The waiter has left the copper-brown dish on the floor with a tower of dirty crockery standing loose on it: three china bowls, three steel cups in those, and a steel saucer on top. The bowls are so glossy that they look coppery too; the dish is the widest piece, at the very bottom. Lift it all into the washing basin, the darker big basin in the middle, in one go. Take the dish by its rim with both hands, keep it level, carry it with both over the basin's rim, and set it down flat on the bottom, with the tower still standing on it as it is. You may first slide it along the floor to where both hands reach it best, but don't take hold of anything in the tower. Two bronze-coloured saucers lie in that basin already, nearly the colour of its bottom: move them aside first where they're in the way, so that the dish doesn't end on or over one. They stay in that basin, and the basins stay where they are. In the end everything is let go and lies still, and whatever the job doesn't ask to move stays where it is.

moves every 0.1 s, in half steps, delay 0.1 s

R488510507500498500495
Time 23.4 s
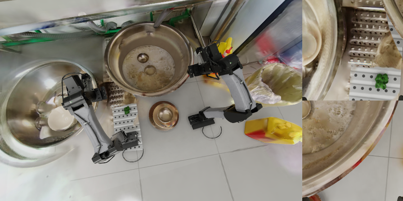C573 R566664348490589545597498525092 L420663308486588545597503525092

R476520514500494500495
R456538526502490501486
R439550536502486501489
R431554542503484503494
R428550547505484503488
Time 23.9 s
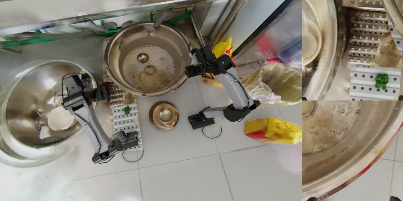C573 R561671350489590543596497529077 L420663308486588545597503525092

R425546549507484506488
R423546548507482506494
R441532536507486506500
R441534534507486506488
R437536535507484506488
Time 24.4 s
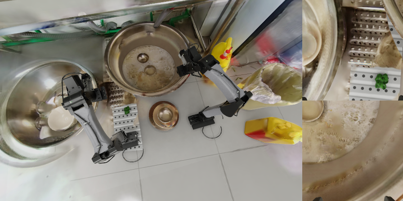C573 R549681358486589543593497537062 L420663308486588545597503525092

R427548541505482505494
R440540532503486503500
R440540532503486503488
R436538533505484505488
R426548536505482505493
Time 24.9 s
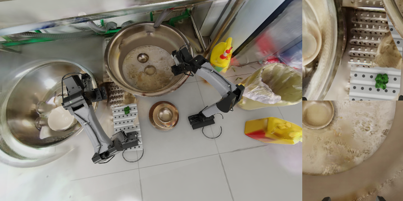C573 R539689364482589543590497544045 L420663308486588545597503525092

R440540530503484505500
R440540530503484505488
R436540531505484505488
R426550536505482505494
R437538529503484505500
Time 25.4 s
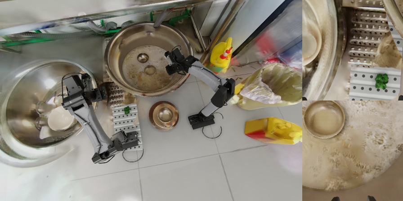C573 R530698369478588542586497551030 L420663308486588545597503525092

R436532533505484505488
R430522537506484508488
R418526545508482508494
R431520536508484508500
R436522531506484508490
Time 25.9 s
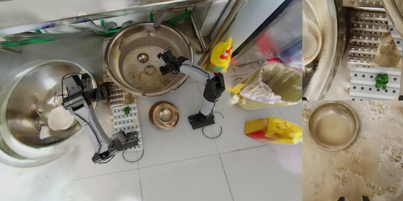C573 R520709375476589539582497558018 L420663308486588545597503525092

R440516530506486508490
R437514533506486508495
R441514528506486508500
R449512522504488507500
R458506518504490507500
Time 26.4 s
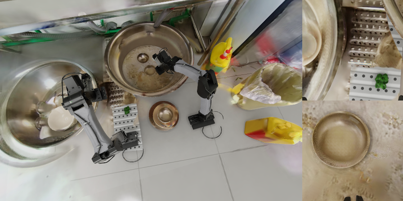C573 R512715379472588538578497563007 L420663308486588545597503525092

R460502516504490507500
R463502515504492507500
R463502513505492505500
R463504513503492505500
R465504514503492505500
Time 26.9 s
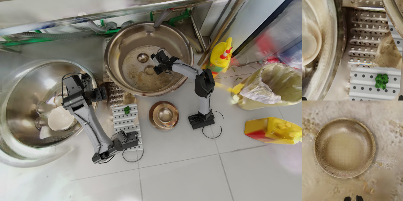C573 R509717381471588538576497565007 L420663308486588545597503525092

R468502512503492505500
R475500508503494505500
R478498507503494505500
R478496505503494505500
R478496505503494505500
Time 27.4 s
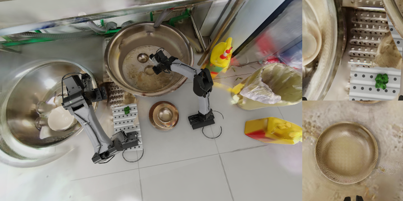C573 R507718382470587538575497566007 L420663308486588545597503525092

R478496505501496504500
R480496505501496504500
R482496504501496504500
R490498499
R496500501
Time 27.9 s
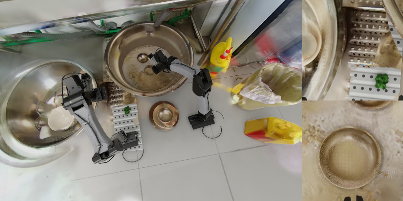C573 R505718383468587538574498567007 L420663308486588545597503525092

hold
hold
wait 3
R494514507
R489530512
R478554519
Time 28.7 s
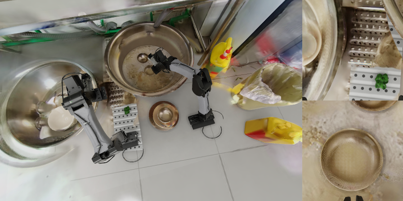C573 R504718383467586538573498568007 L420663308486588545597503525092

R473572524
R474560522
R476546519
R477532517
R476524521
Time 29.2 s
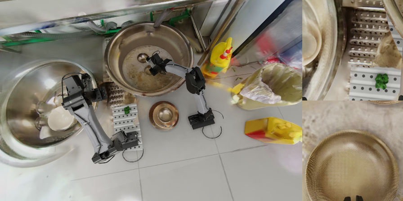C573 R500732387468588536573498568007 L420663308486588545597503525092

R478530519
R486530515
R489528510
R501522513502506501500
R508516517503510503500
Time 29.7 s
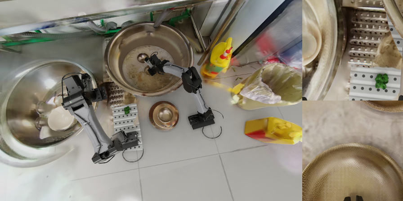C573 R497737390467587537573498568007 L420663308486588545597503525092

R527518530505522503500
R547526543506534502500
R564534548506544500500
R581536561507554498500
R591532570509558498500
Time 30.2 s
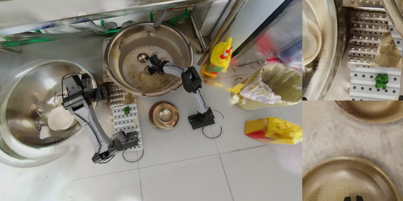C573 R497737394466583544579499561007 L420663308486588545597503525092

R595530571509560498500
R596530567507560496500
R597530563507560496500
R598528561507560496500
R599528563507562496500
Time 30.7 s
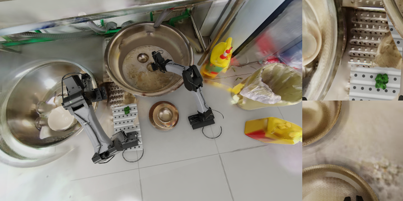C573 R505737406476579556592500540007 L420663308486588545597503525092

R603528564508562494500
R605528565506564493500
R606526561504556493500
R607528557502550492500
R609528549499538489500
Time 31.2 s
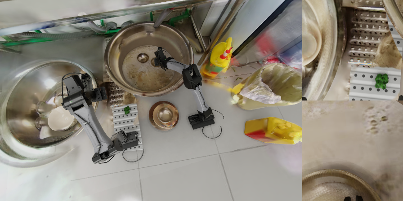C573 R516737420491574567599503510007 L420663308486588545597503525092

R606528546495528488500
R590526534493520488500
R574526524493516488500
R555512504491512487500
R539494494491508487500
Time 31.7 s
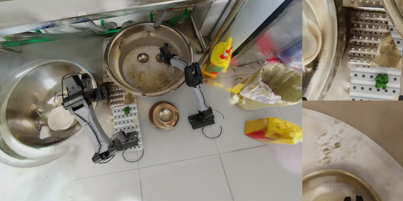C573 R528737430498572569600504499007 L420663308486588545597503525092

R527460482491504487500
R519424476493502488500
R503398455492494490500
R489370439494486492500
R474348427497480495500
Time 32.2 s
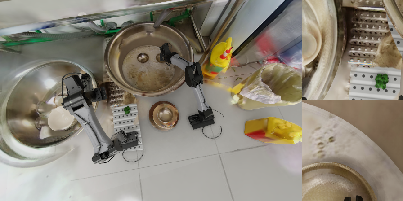C573 R529735427501577564600499500007 L420663308486588545597503525092

R476372440499482498500
R478388434495480497500
R493422440491486494500
R498434444489488493500
R506436462495492495500
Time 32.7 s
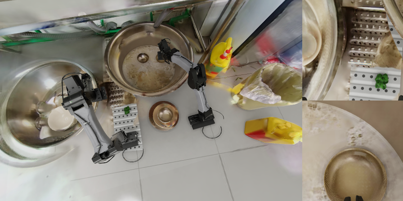C573 R522718418494578562599498512007 L420663308486588545597503525092

R507434473
R511438482
R512440487
R512442487
R511440488
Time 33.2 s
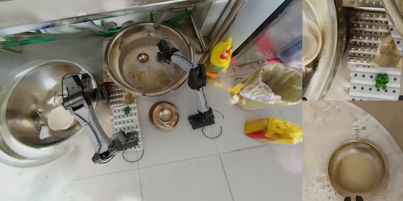C573 R521717415493580559599497516007 L420663308486588545597503525092

R510444492506502502500
R507460496
R505484497
R504504499
R504512499
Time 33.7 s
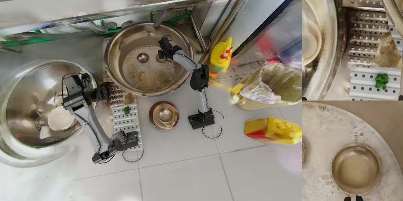C573 R522709414492578562599498516007 L420663308486588545597503525092

R504510501
R504510501
R504510501
R502510501
R502510501
R502510501
R502510501
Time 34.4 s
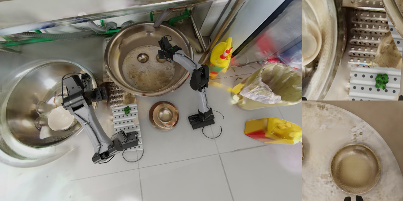C573 R522709414493578562599497516007 L420663308486588545597503525092

R501510502
R502510501
R502510501
R502510501
R500510500
R499508502
R499506502
R499506502
R505500487499500502500 L505504497
R510492471497498503500 L512508495499500498500
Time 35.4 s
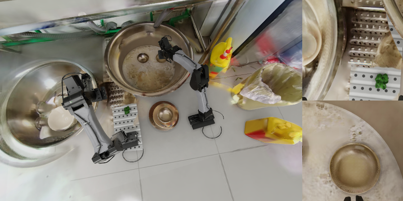C573 R522710414493579561599497515007 L420663308486588545597503525092

R518474449496498507500 L521516489499500496500
R517430436500496515500 L531516485500500494500
R512396431505496522500 L538516481502500494500
R506386429505496526506 L542512480504500493491
R503402424502494525506 L545516479504500491491
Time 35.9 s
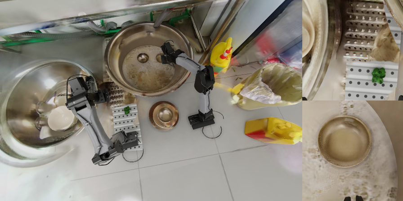C573 R529711402495583556599495516008 L424668305490591541597500523090

R505426419498492522500 L547520479503498488495
R498450437495492517500 L536512489504498491500
R501452434493494517505 L540512490504498491495
R505448427493494519505 L542514488505498489495
R514446407489492518500 L550522482504500486500
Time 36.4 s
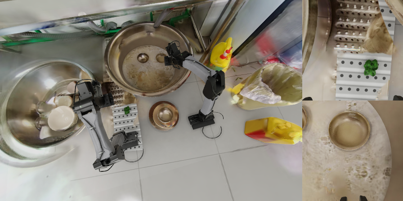C573 R532701391489582556599502517015 L431673301494592539597497523080

R510446424492492516500 L538512487505498489500
R507444425492492516505 L540512490507498489495
R511454418490494516505 L544514489505498487495
R518460399486492515500 L552522485504500486500
R511462418488492513500 L540512490505498489500
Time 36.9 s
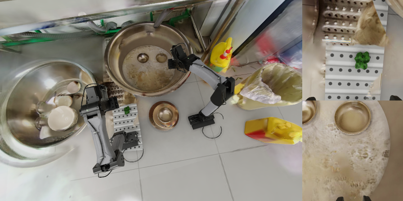C573 R536694379483583554598508519021 L438678297499593537597492522075

R513456419488492513505 L540514490505498487500
R514460415486494513505 L542516488504498486500
R521462398484492512500 L552524483504498485500
R516466415486492513500 L540514488504498486500
R516464415486494513505 L540514488504496486491
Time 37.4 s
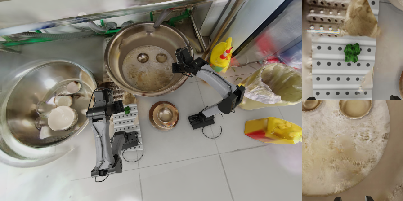C573 R540687366478583551597513520026 L446684293504593536597488521075

R519466412484494512505 L542516488504496486491
R523466398482492512500 L552526483502498484495
R519470414485492510500 L538516487504496486500
R519472412484492512500 L536514489504496486495
R523480405482492512500 L540516490502496486495
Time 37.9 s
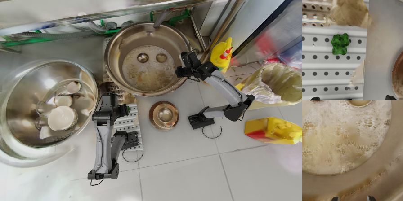C573 R544680354473584548596518522030 L453688290509593535596483521065

R527482391480492511500 L550524484500498484500
R520482410483494510500 L538516489502496486500
R521492411483492510507 L538516489504494486495
R523508405479492511508 L542518488502494484495
R529514390477492510500 L550524482502496484500
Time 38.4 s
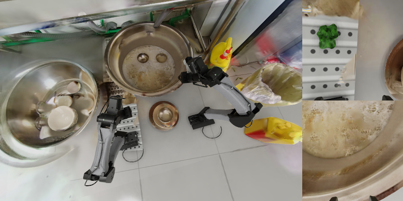C573 R548677341469585543595523523036 L460693287515593533595478520059

R521504411480492511500 L534516490501494488500
R520514416479492511500 L533514492501492488495
R520532416477492508500 L535518493501492488495
R524548403473490507500 L545526485502494486500
R518530418479492509500 L532516490503494488500
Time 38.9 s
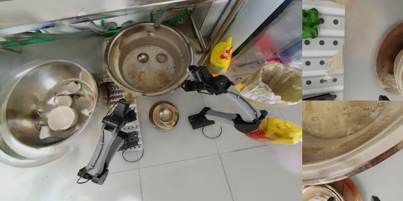C573 R553682328465587535593528524038 L468699282522593530594472518053

R515532425480494511500 L531514494503490488495
R515542427479492511500 L533516494503490488495
R517560420475490508500 L542526488501494488500
R509538436481492509500 L531516494503492490500
R506536437480492511500 L530514497503488490500
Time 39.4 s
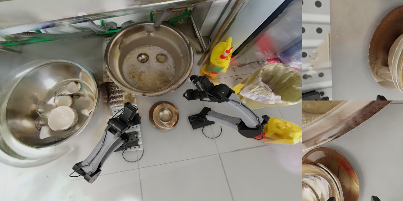C573 R557692316463589526592531524038 L476704278528592527593467518048

R507542434480492511500 L534516497503488488500
R512556424478492513500 L542524490504492486500
R504536439482492512500 L530516497503490488500
R502528447484494514500 L526508503505490489492
R499524450484494514500 L523504506505490489492
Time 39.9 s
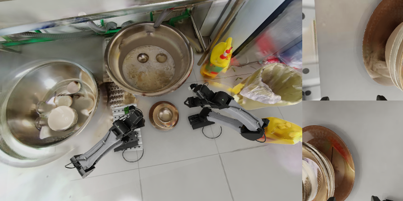C573 R561702306461590518591535524038 L482709274532591525591463519047

R501534449482494512500 L524508502504492491500
R500526452483494510500 L520508501504492493500
R497516458487496511500 L518504503504492493500
R495510465489496512500 L513502505504494493500
R496510468489496512500 L511502507505494495500
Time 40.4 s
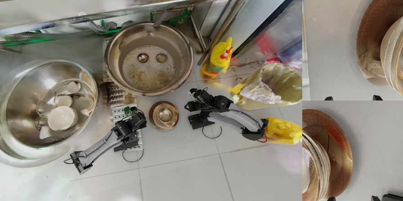C573 R563709299459590512589537525038 L486711273535590525589460520041

R496508474489498510500 L509502506505496495500
R495506474489498510500 L509502504505496497500
R495506472489496510500 L507502504503496497500
R495506472489496510500 L507500504503496497500
R495502474489496510500 L505500503503496497500
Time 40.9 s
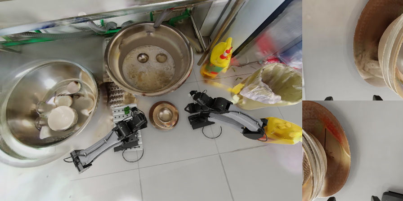C573 R563712297458590510589539524038 L487712273536590526589458521041

R493498478491496510500 L505500503505496497500
R492494481491496510500 L503500505
R492494483493496511500 L500498506
R492494483492496508500 L500498506
R492494483494496509500 L500498506
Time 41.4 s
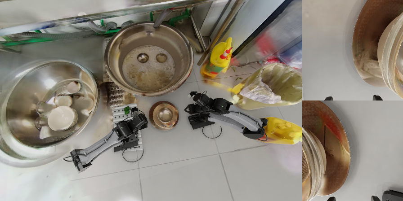C573 R564713296457590508589540524038 L488713273536589526588458521041

R493494488494498507500 L500498506
R496496491497498505500 L501498504
R497498495
hold
hold
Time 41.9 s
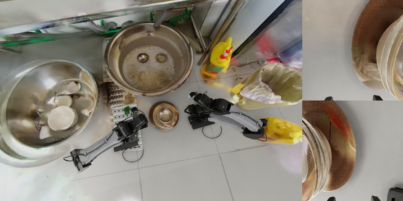C573 R563712294454589505587543523038 L488712274536589528588457522041

hold
hold
R493516502 L505516505
R486532505 L510532511
R477556510 L519554522
R466566518 L527564530
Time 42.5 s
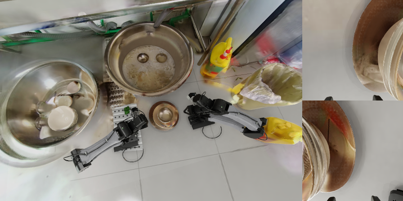C573 R562714293454589504587543524038 L488714274536589528588457522041

R461566521 L532568535
R459556522 L536556534502504494500
R457542522507504506500 L539538531504506491500
R466522520507504506500 L535518524505506489500
R470516521507504506500 L532516519504506491500
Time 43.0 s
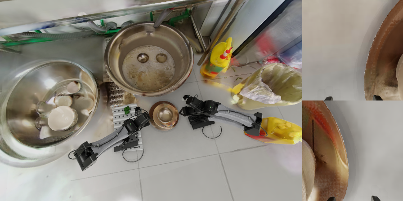C573 R557729293456590501587543524038 L491730278532591528589461524041

R474516520507506504500 L529516516502504492500
R481520516506504500500 L522518512499504496500
R484518514507504498500 L519518507499504496500
R485514517508506500500 L519512507499504496500
R485514517508506500500 L519514505
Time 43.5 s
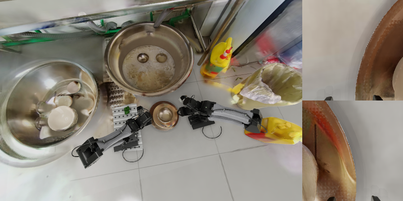C573 R552732294453588500586545524038 L495733281535589529588458523041

R492512516509506498500 L514512504
R492512516507506496495 L514512504497504497493
R491512518507506496495 L514512502497504497493
R492516516507506496500 L514516502
R496512515507504496500 L511514499
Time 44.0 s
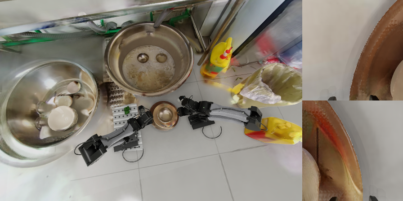C573 R550734294453588500586546523034 L497734283535589530588457522035

R498508516509504498500 L507508498
R500504516509504498500 L505506495
R502504515507504496500 L503506495
R504504516507506496500 L503506495
R505504514507504496500 L502506494496504501500
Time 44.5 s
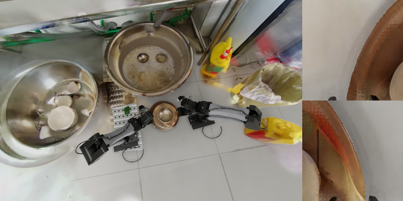C573 R549735294452588501585546524034 L498735283536588530587457522035

R505502514507504496500 L502506494
R504502509505502497500 L501504496
R503502505
hold
hold
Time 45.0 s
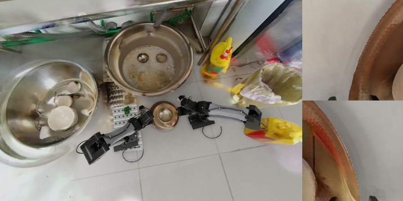C573 R549735296454589505587544523034 L498736282536589528588458522035

hold
hold
R501500498500500500466 L500500500500500500465
R500500500500500500466 L500500500500498500465
R500500500500500500487 L498502499499498502486
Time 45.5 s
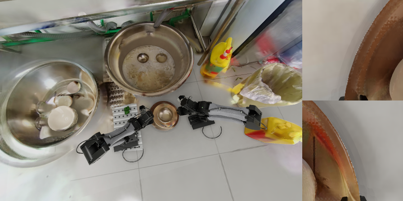C573 R549735296454589505587544523013 L499736283537588528588456521015

R501500498500500500488 L496502499499498502486
R501500498500500500488 L496502499499498502486
L496502499
L496502499
R500496500 L496496499
R500492500 L496492499
R501480498 L496482499
R501470498 L496470499
R502472499 L496470499
R500472500 L498470501
R500476500 L498474501
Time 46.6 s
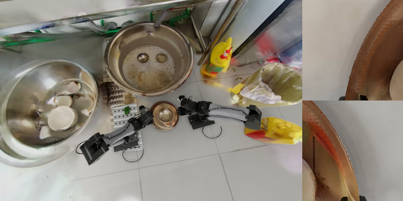C573 R549735296454589505587544523013 L498735282538588528587456522015

R499478502 L499474504
R499478502 L499474504
R499478502 L499474504
R501482502 L499480504
R504490501 L497488503
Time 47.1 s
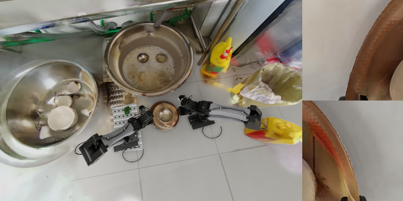C573 R549733296454589504587544523013 L498733282537589527587456522015

R504496501 L497494503
L497498503
L499498504
L499498504
L499500504
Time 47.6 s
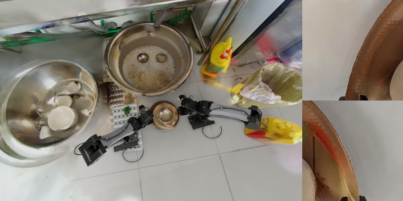C573 R549732296454589504587544523013 L498732282537589527587457522015

R501486498 L500484500
R502472494 L501470496
R504432486 L503430488
R508404477 L503402480
R512380472 L505378472
R513370468 L506368470
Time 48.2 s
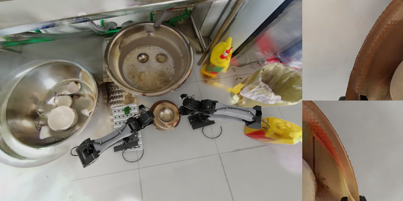C573 R550720294454589505587544524013 L499720280537589528587457522015

R513370466 L507368467
R512372464 L507370467
R504376476 L500376477
R499382489495502497490 L496382491
R491408525495502495490 L489410526495500505490
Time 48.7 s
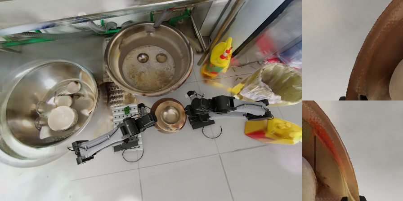C573 R552693289452588506586545525012 L501693275538588530587455521015

R484430552495502495490 L484432554495500505490
R477468572495500495490 L478468575495502505490
R474492576495496495490 L477492579492504506490
R473506578495496497490 L480508577493504504490
R479510555495494497490 L490510555493506502490
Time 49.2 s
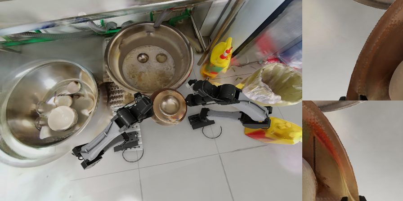C573 R549676301453588507587545523012 L497677288538588530587455522015

R478508558497494497490 L489508559497504503490
R474510568 L486508569
R472508584 L483506587499506502490
R477510564 L488508569499506502490
R476510568 L487510571501506502490
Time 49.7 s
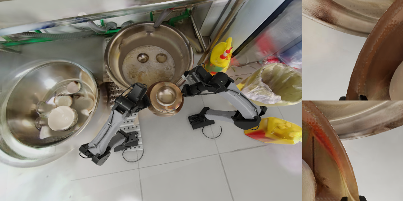C573 R544677314455589503587543522013 L493677300537589528587456524015

R474506574 L486508577
R470504589 L482506592502506501490
R475506570 L486506575502506501490
R475506570 L486506575502506501490
R472504573503496503490 L485506579
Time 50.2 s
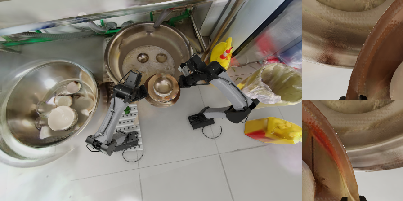C573 R541678326456590503588542521013 L489678313537589527587457524015

R468502591503496503490 L483504595504506499490
R472506573503496503490 L486508575504504499490
R473508571503496503490 L489510574
R474508574503496503490 L485508579
R470504591505498503490 L483506597504506499490
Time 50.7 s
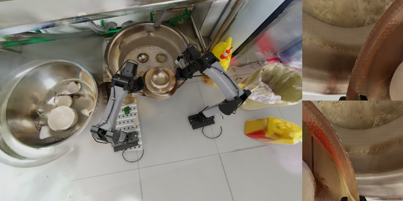C573 R537678339456590502588542521013 L486678326536589526587457525015

R474508574503498503490 L489510580504506499490
R476520568 L489522574
R474528568 L487530573
R470534583503496505490 L483536587
R474530568503496505490 L491532572
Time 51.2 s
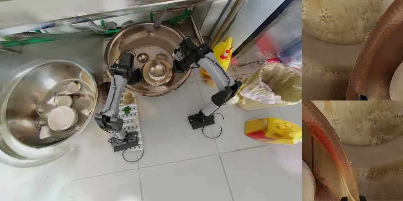C573 R533680355456590502588542521013 L482680341536589526587457524015

R475542564505496505490 L492544568504504499490
R475548564507496506490 L490550570506504500490
R474556576509496504490 L487560581509504498490
R473546570511496505490 L491550574511504499490
R474554566513496505490 L492558568513504499490
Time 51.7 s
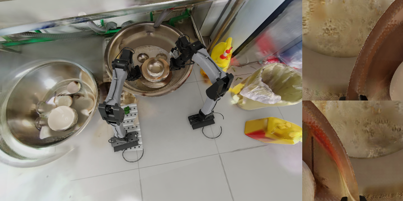C573 R531689364457590499588543519013 L479689351537590523587458526015

R475558562513496505490 L491562566513504499490
R477572562513496505490 L490576568513504499490
R482570553509498504490 L495576559509504498490
R480582551507498504490 L498588555507504498490
R480586551507496504490 L494590554507504498490
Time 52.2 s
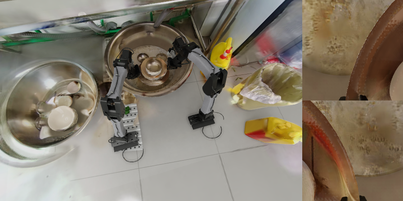C573 R528698371456590501588543520013 L477698358536590524587458525015

R479592556509496504490 L492598560509504498490
R481578547509496504490 L495582550509504498490
R481582547509496504490 L495586550509504498490
R481582547509496504490 L495586550509504498490
R480588551509496504490 L492592554509504498490
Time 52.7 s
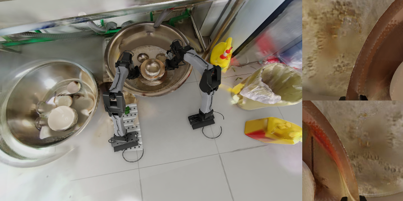C573 R526712378456590500588543520013 L475712365536590524587458525015

R483574541507496504490 L495580544507504498490
R485570533507496504490 L499574537507504498490
R488560528509496504490 L501564529509504498490
R489556526509496506490 L501560529509504498490
R488556524509496504490 L500562525509504498490
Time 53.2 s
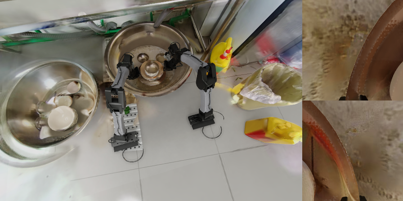C573 R525723383456590501588543520013 L473723370536590524587458525015

R489554520507496504490 L500558523507504498490
R490548516507496504490 L502552517507504498490
R492542514507496504490 L502548515507504498490
R493540511507496504490 L503546513507504498490
R491540510507496504490 L503546513507504498490
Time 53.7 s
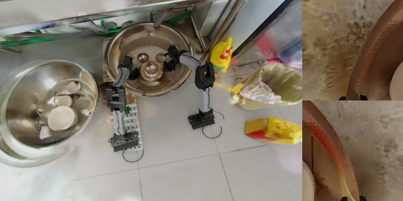C573 R524729385456590501588543521013 L473729372536590525587458525015

R491542510507496504490 L503546511505504497490
R493540511505496503490 L503544511505504497490
R494534509505496503490 L504540509505502497490
R494528509505496503490 L504534509505502497490
R494524507505496503490 L504530507505502497490
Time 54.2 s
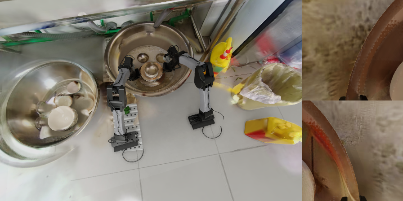C573 R524732385456590501588543521013 L473732372536590525587458525015

R494522507505498503490 L504528507505504497490
R494522507505496503490 L502528507505504497490
R495520505505496503490 L504528507505504497490
R495516505505498503490 L505522505505502497490
R495506505505498503490 L504514507505502497490
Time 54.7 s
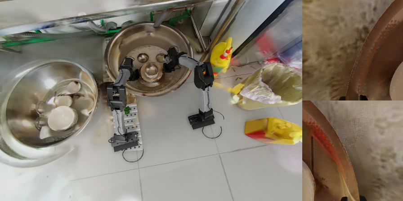C573 R524734386456590502588543521013 L473734373536590526588458524015

R498506501 L503512503
R499506498 L505510497
R499506496 L505510495
R499506496 L505508495
R501506496 L505508495
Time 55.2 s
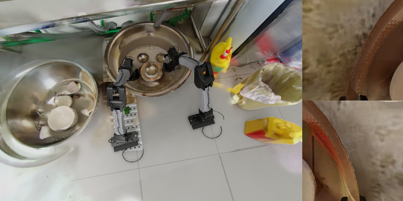C573 R524734387455589504587544523013 L472734374536589528588457523015

R501506496 L505508495
R501506496 L505508495
R501504496498500499516 L505504495497502497514
R501500496498500499516 L505500495497502497514
R503498497498500499515 L503498495497502497514
R504494491494502500500 L502496492
R516476488492504500500 L493476486495498497500
R524456486492504500500 L485456479495496497500
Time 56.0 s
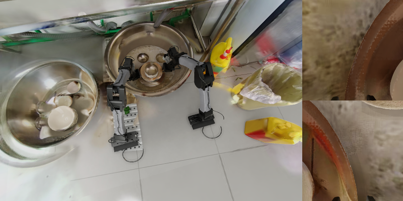C573 R524734388455589506587542526029 L472734374536589529588458520029

R538412481492504500500 L473414468493496496500
R555368479491504502500 L464370455493496496500
R555326479493506502500 L460326454495494495500
R538348483497504505500 L471344468500494494500
R528350472495504505500 L481342464498494493500
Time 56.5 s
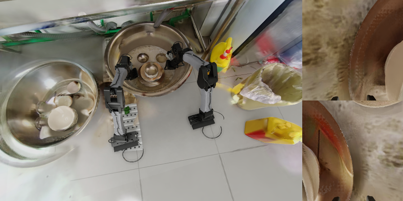C573 R530721389456590507587541526029 L468722371535589528589459519029

R525384459487502503500 L489376454491496494500
R526396457484504500500 L490392452487496493500
R522420462485504502500 L489416456487494493500
R518440463487504503500 L490434460490494491500
R515458467487504503500 L493450465492494492500
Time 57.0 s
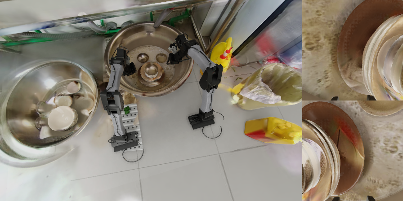C573 R533706388456589507587541527029 L466706370535589529589459518029

R512460470489504503500 L496456470494494492500
R509458475490506506500 L497454472496494493500
R508456479492506506500 L498454477496494493500
R505458483494506507500 L497456479498494493500
R502466484494504507500 L498468485497494495500
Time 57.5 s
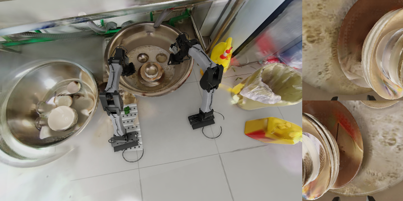C573 R534704386457590505588540526029 L466703368536589527589458519029

R497482487495504505500 L501486490497496497500
R496500491493502502500 L501500496
R497508495 L502508501
R498510499 L501508502
R498508501 L501508504
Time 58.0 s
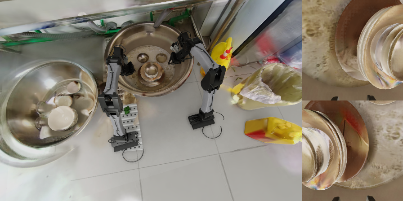C573 R535699384455589504587543524029 L465699366537589527588457521029

R499508504 L501510504
R499508504 L501510504
R499508504 L501508504
R499508504 L501510504
R499508504 L499508504
R499508502 L499510502
R499510502 L501510502
R499510502 L499510502
R500510500 L499508502
R500510500 L499508502
R500510500 L499508502
R500508500 L499508502
R500504500 L499508502
L499506502
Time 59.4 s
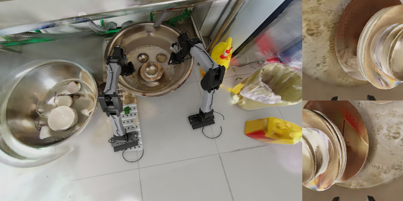C573 R535700384455589503587543523029 L465699366537589527587457522029

L499504502
hold
hold
hold
hold
hold
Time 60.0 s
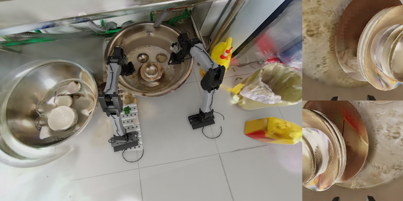C573 R535700384455589503587543523029 L465700366537589527587457522029

hold
hold
hold
hold
hold
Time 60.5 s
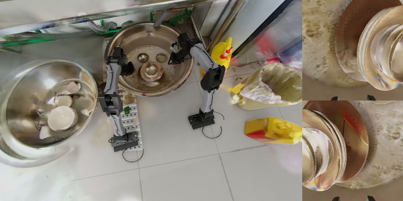C573 R534700384455589503587543523029 L465700366537589527587457521029

hold
hold
hold
hold
hold
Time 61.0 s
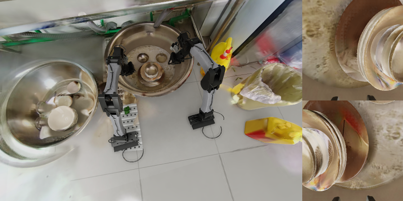C573 R534700384455589503587543523029 L465700366537589527587457521029

done
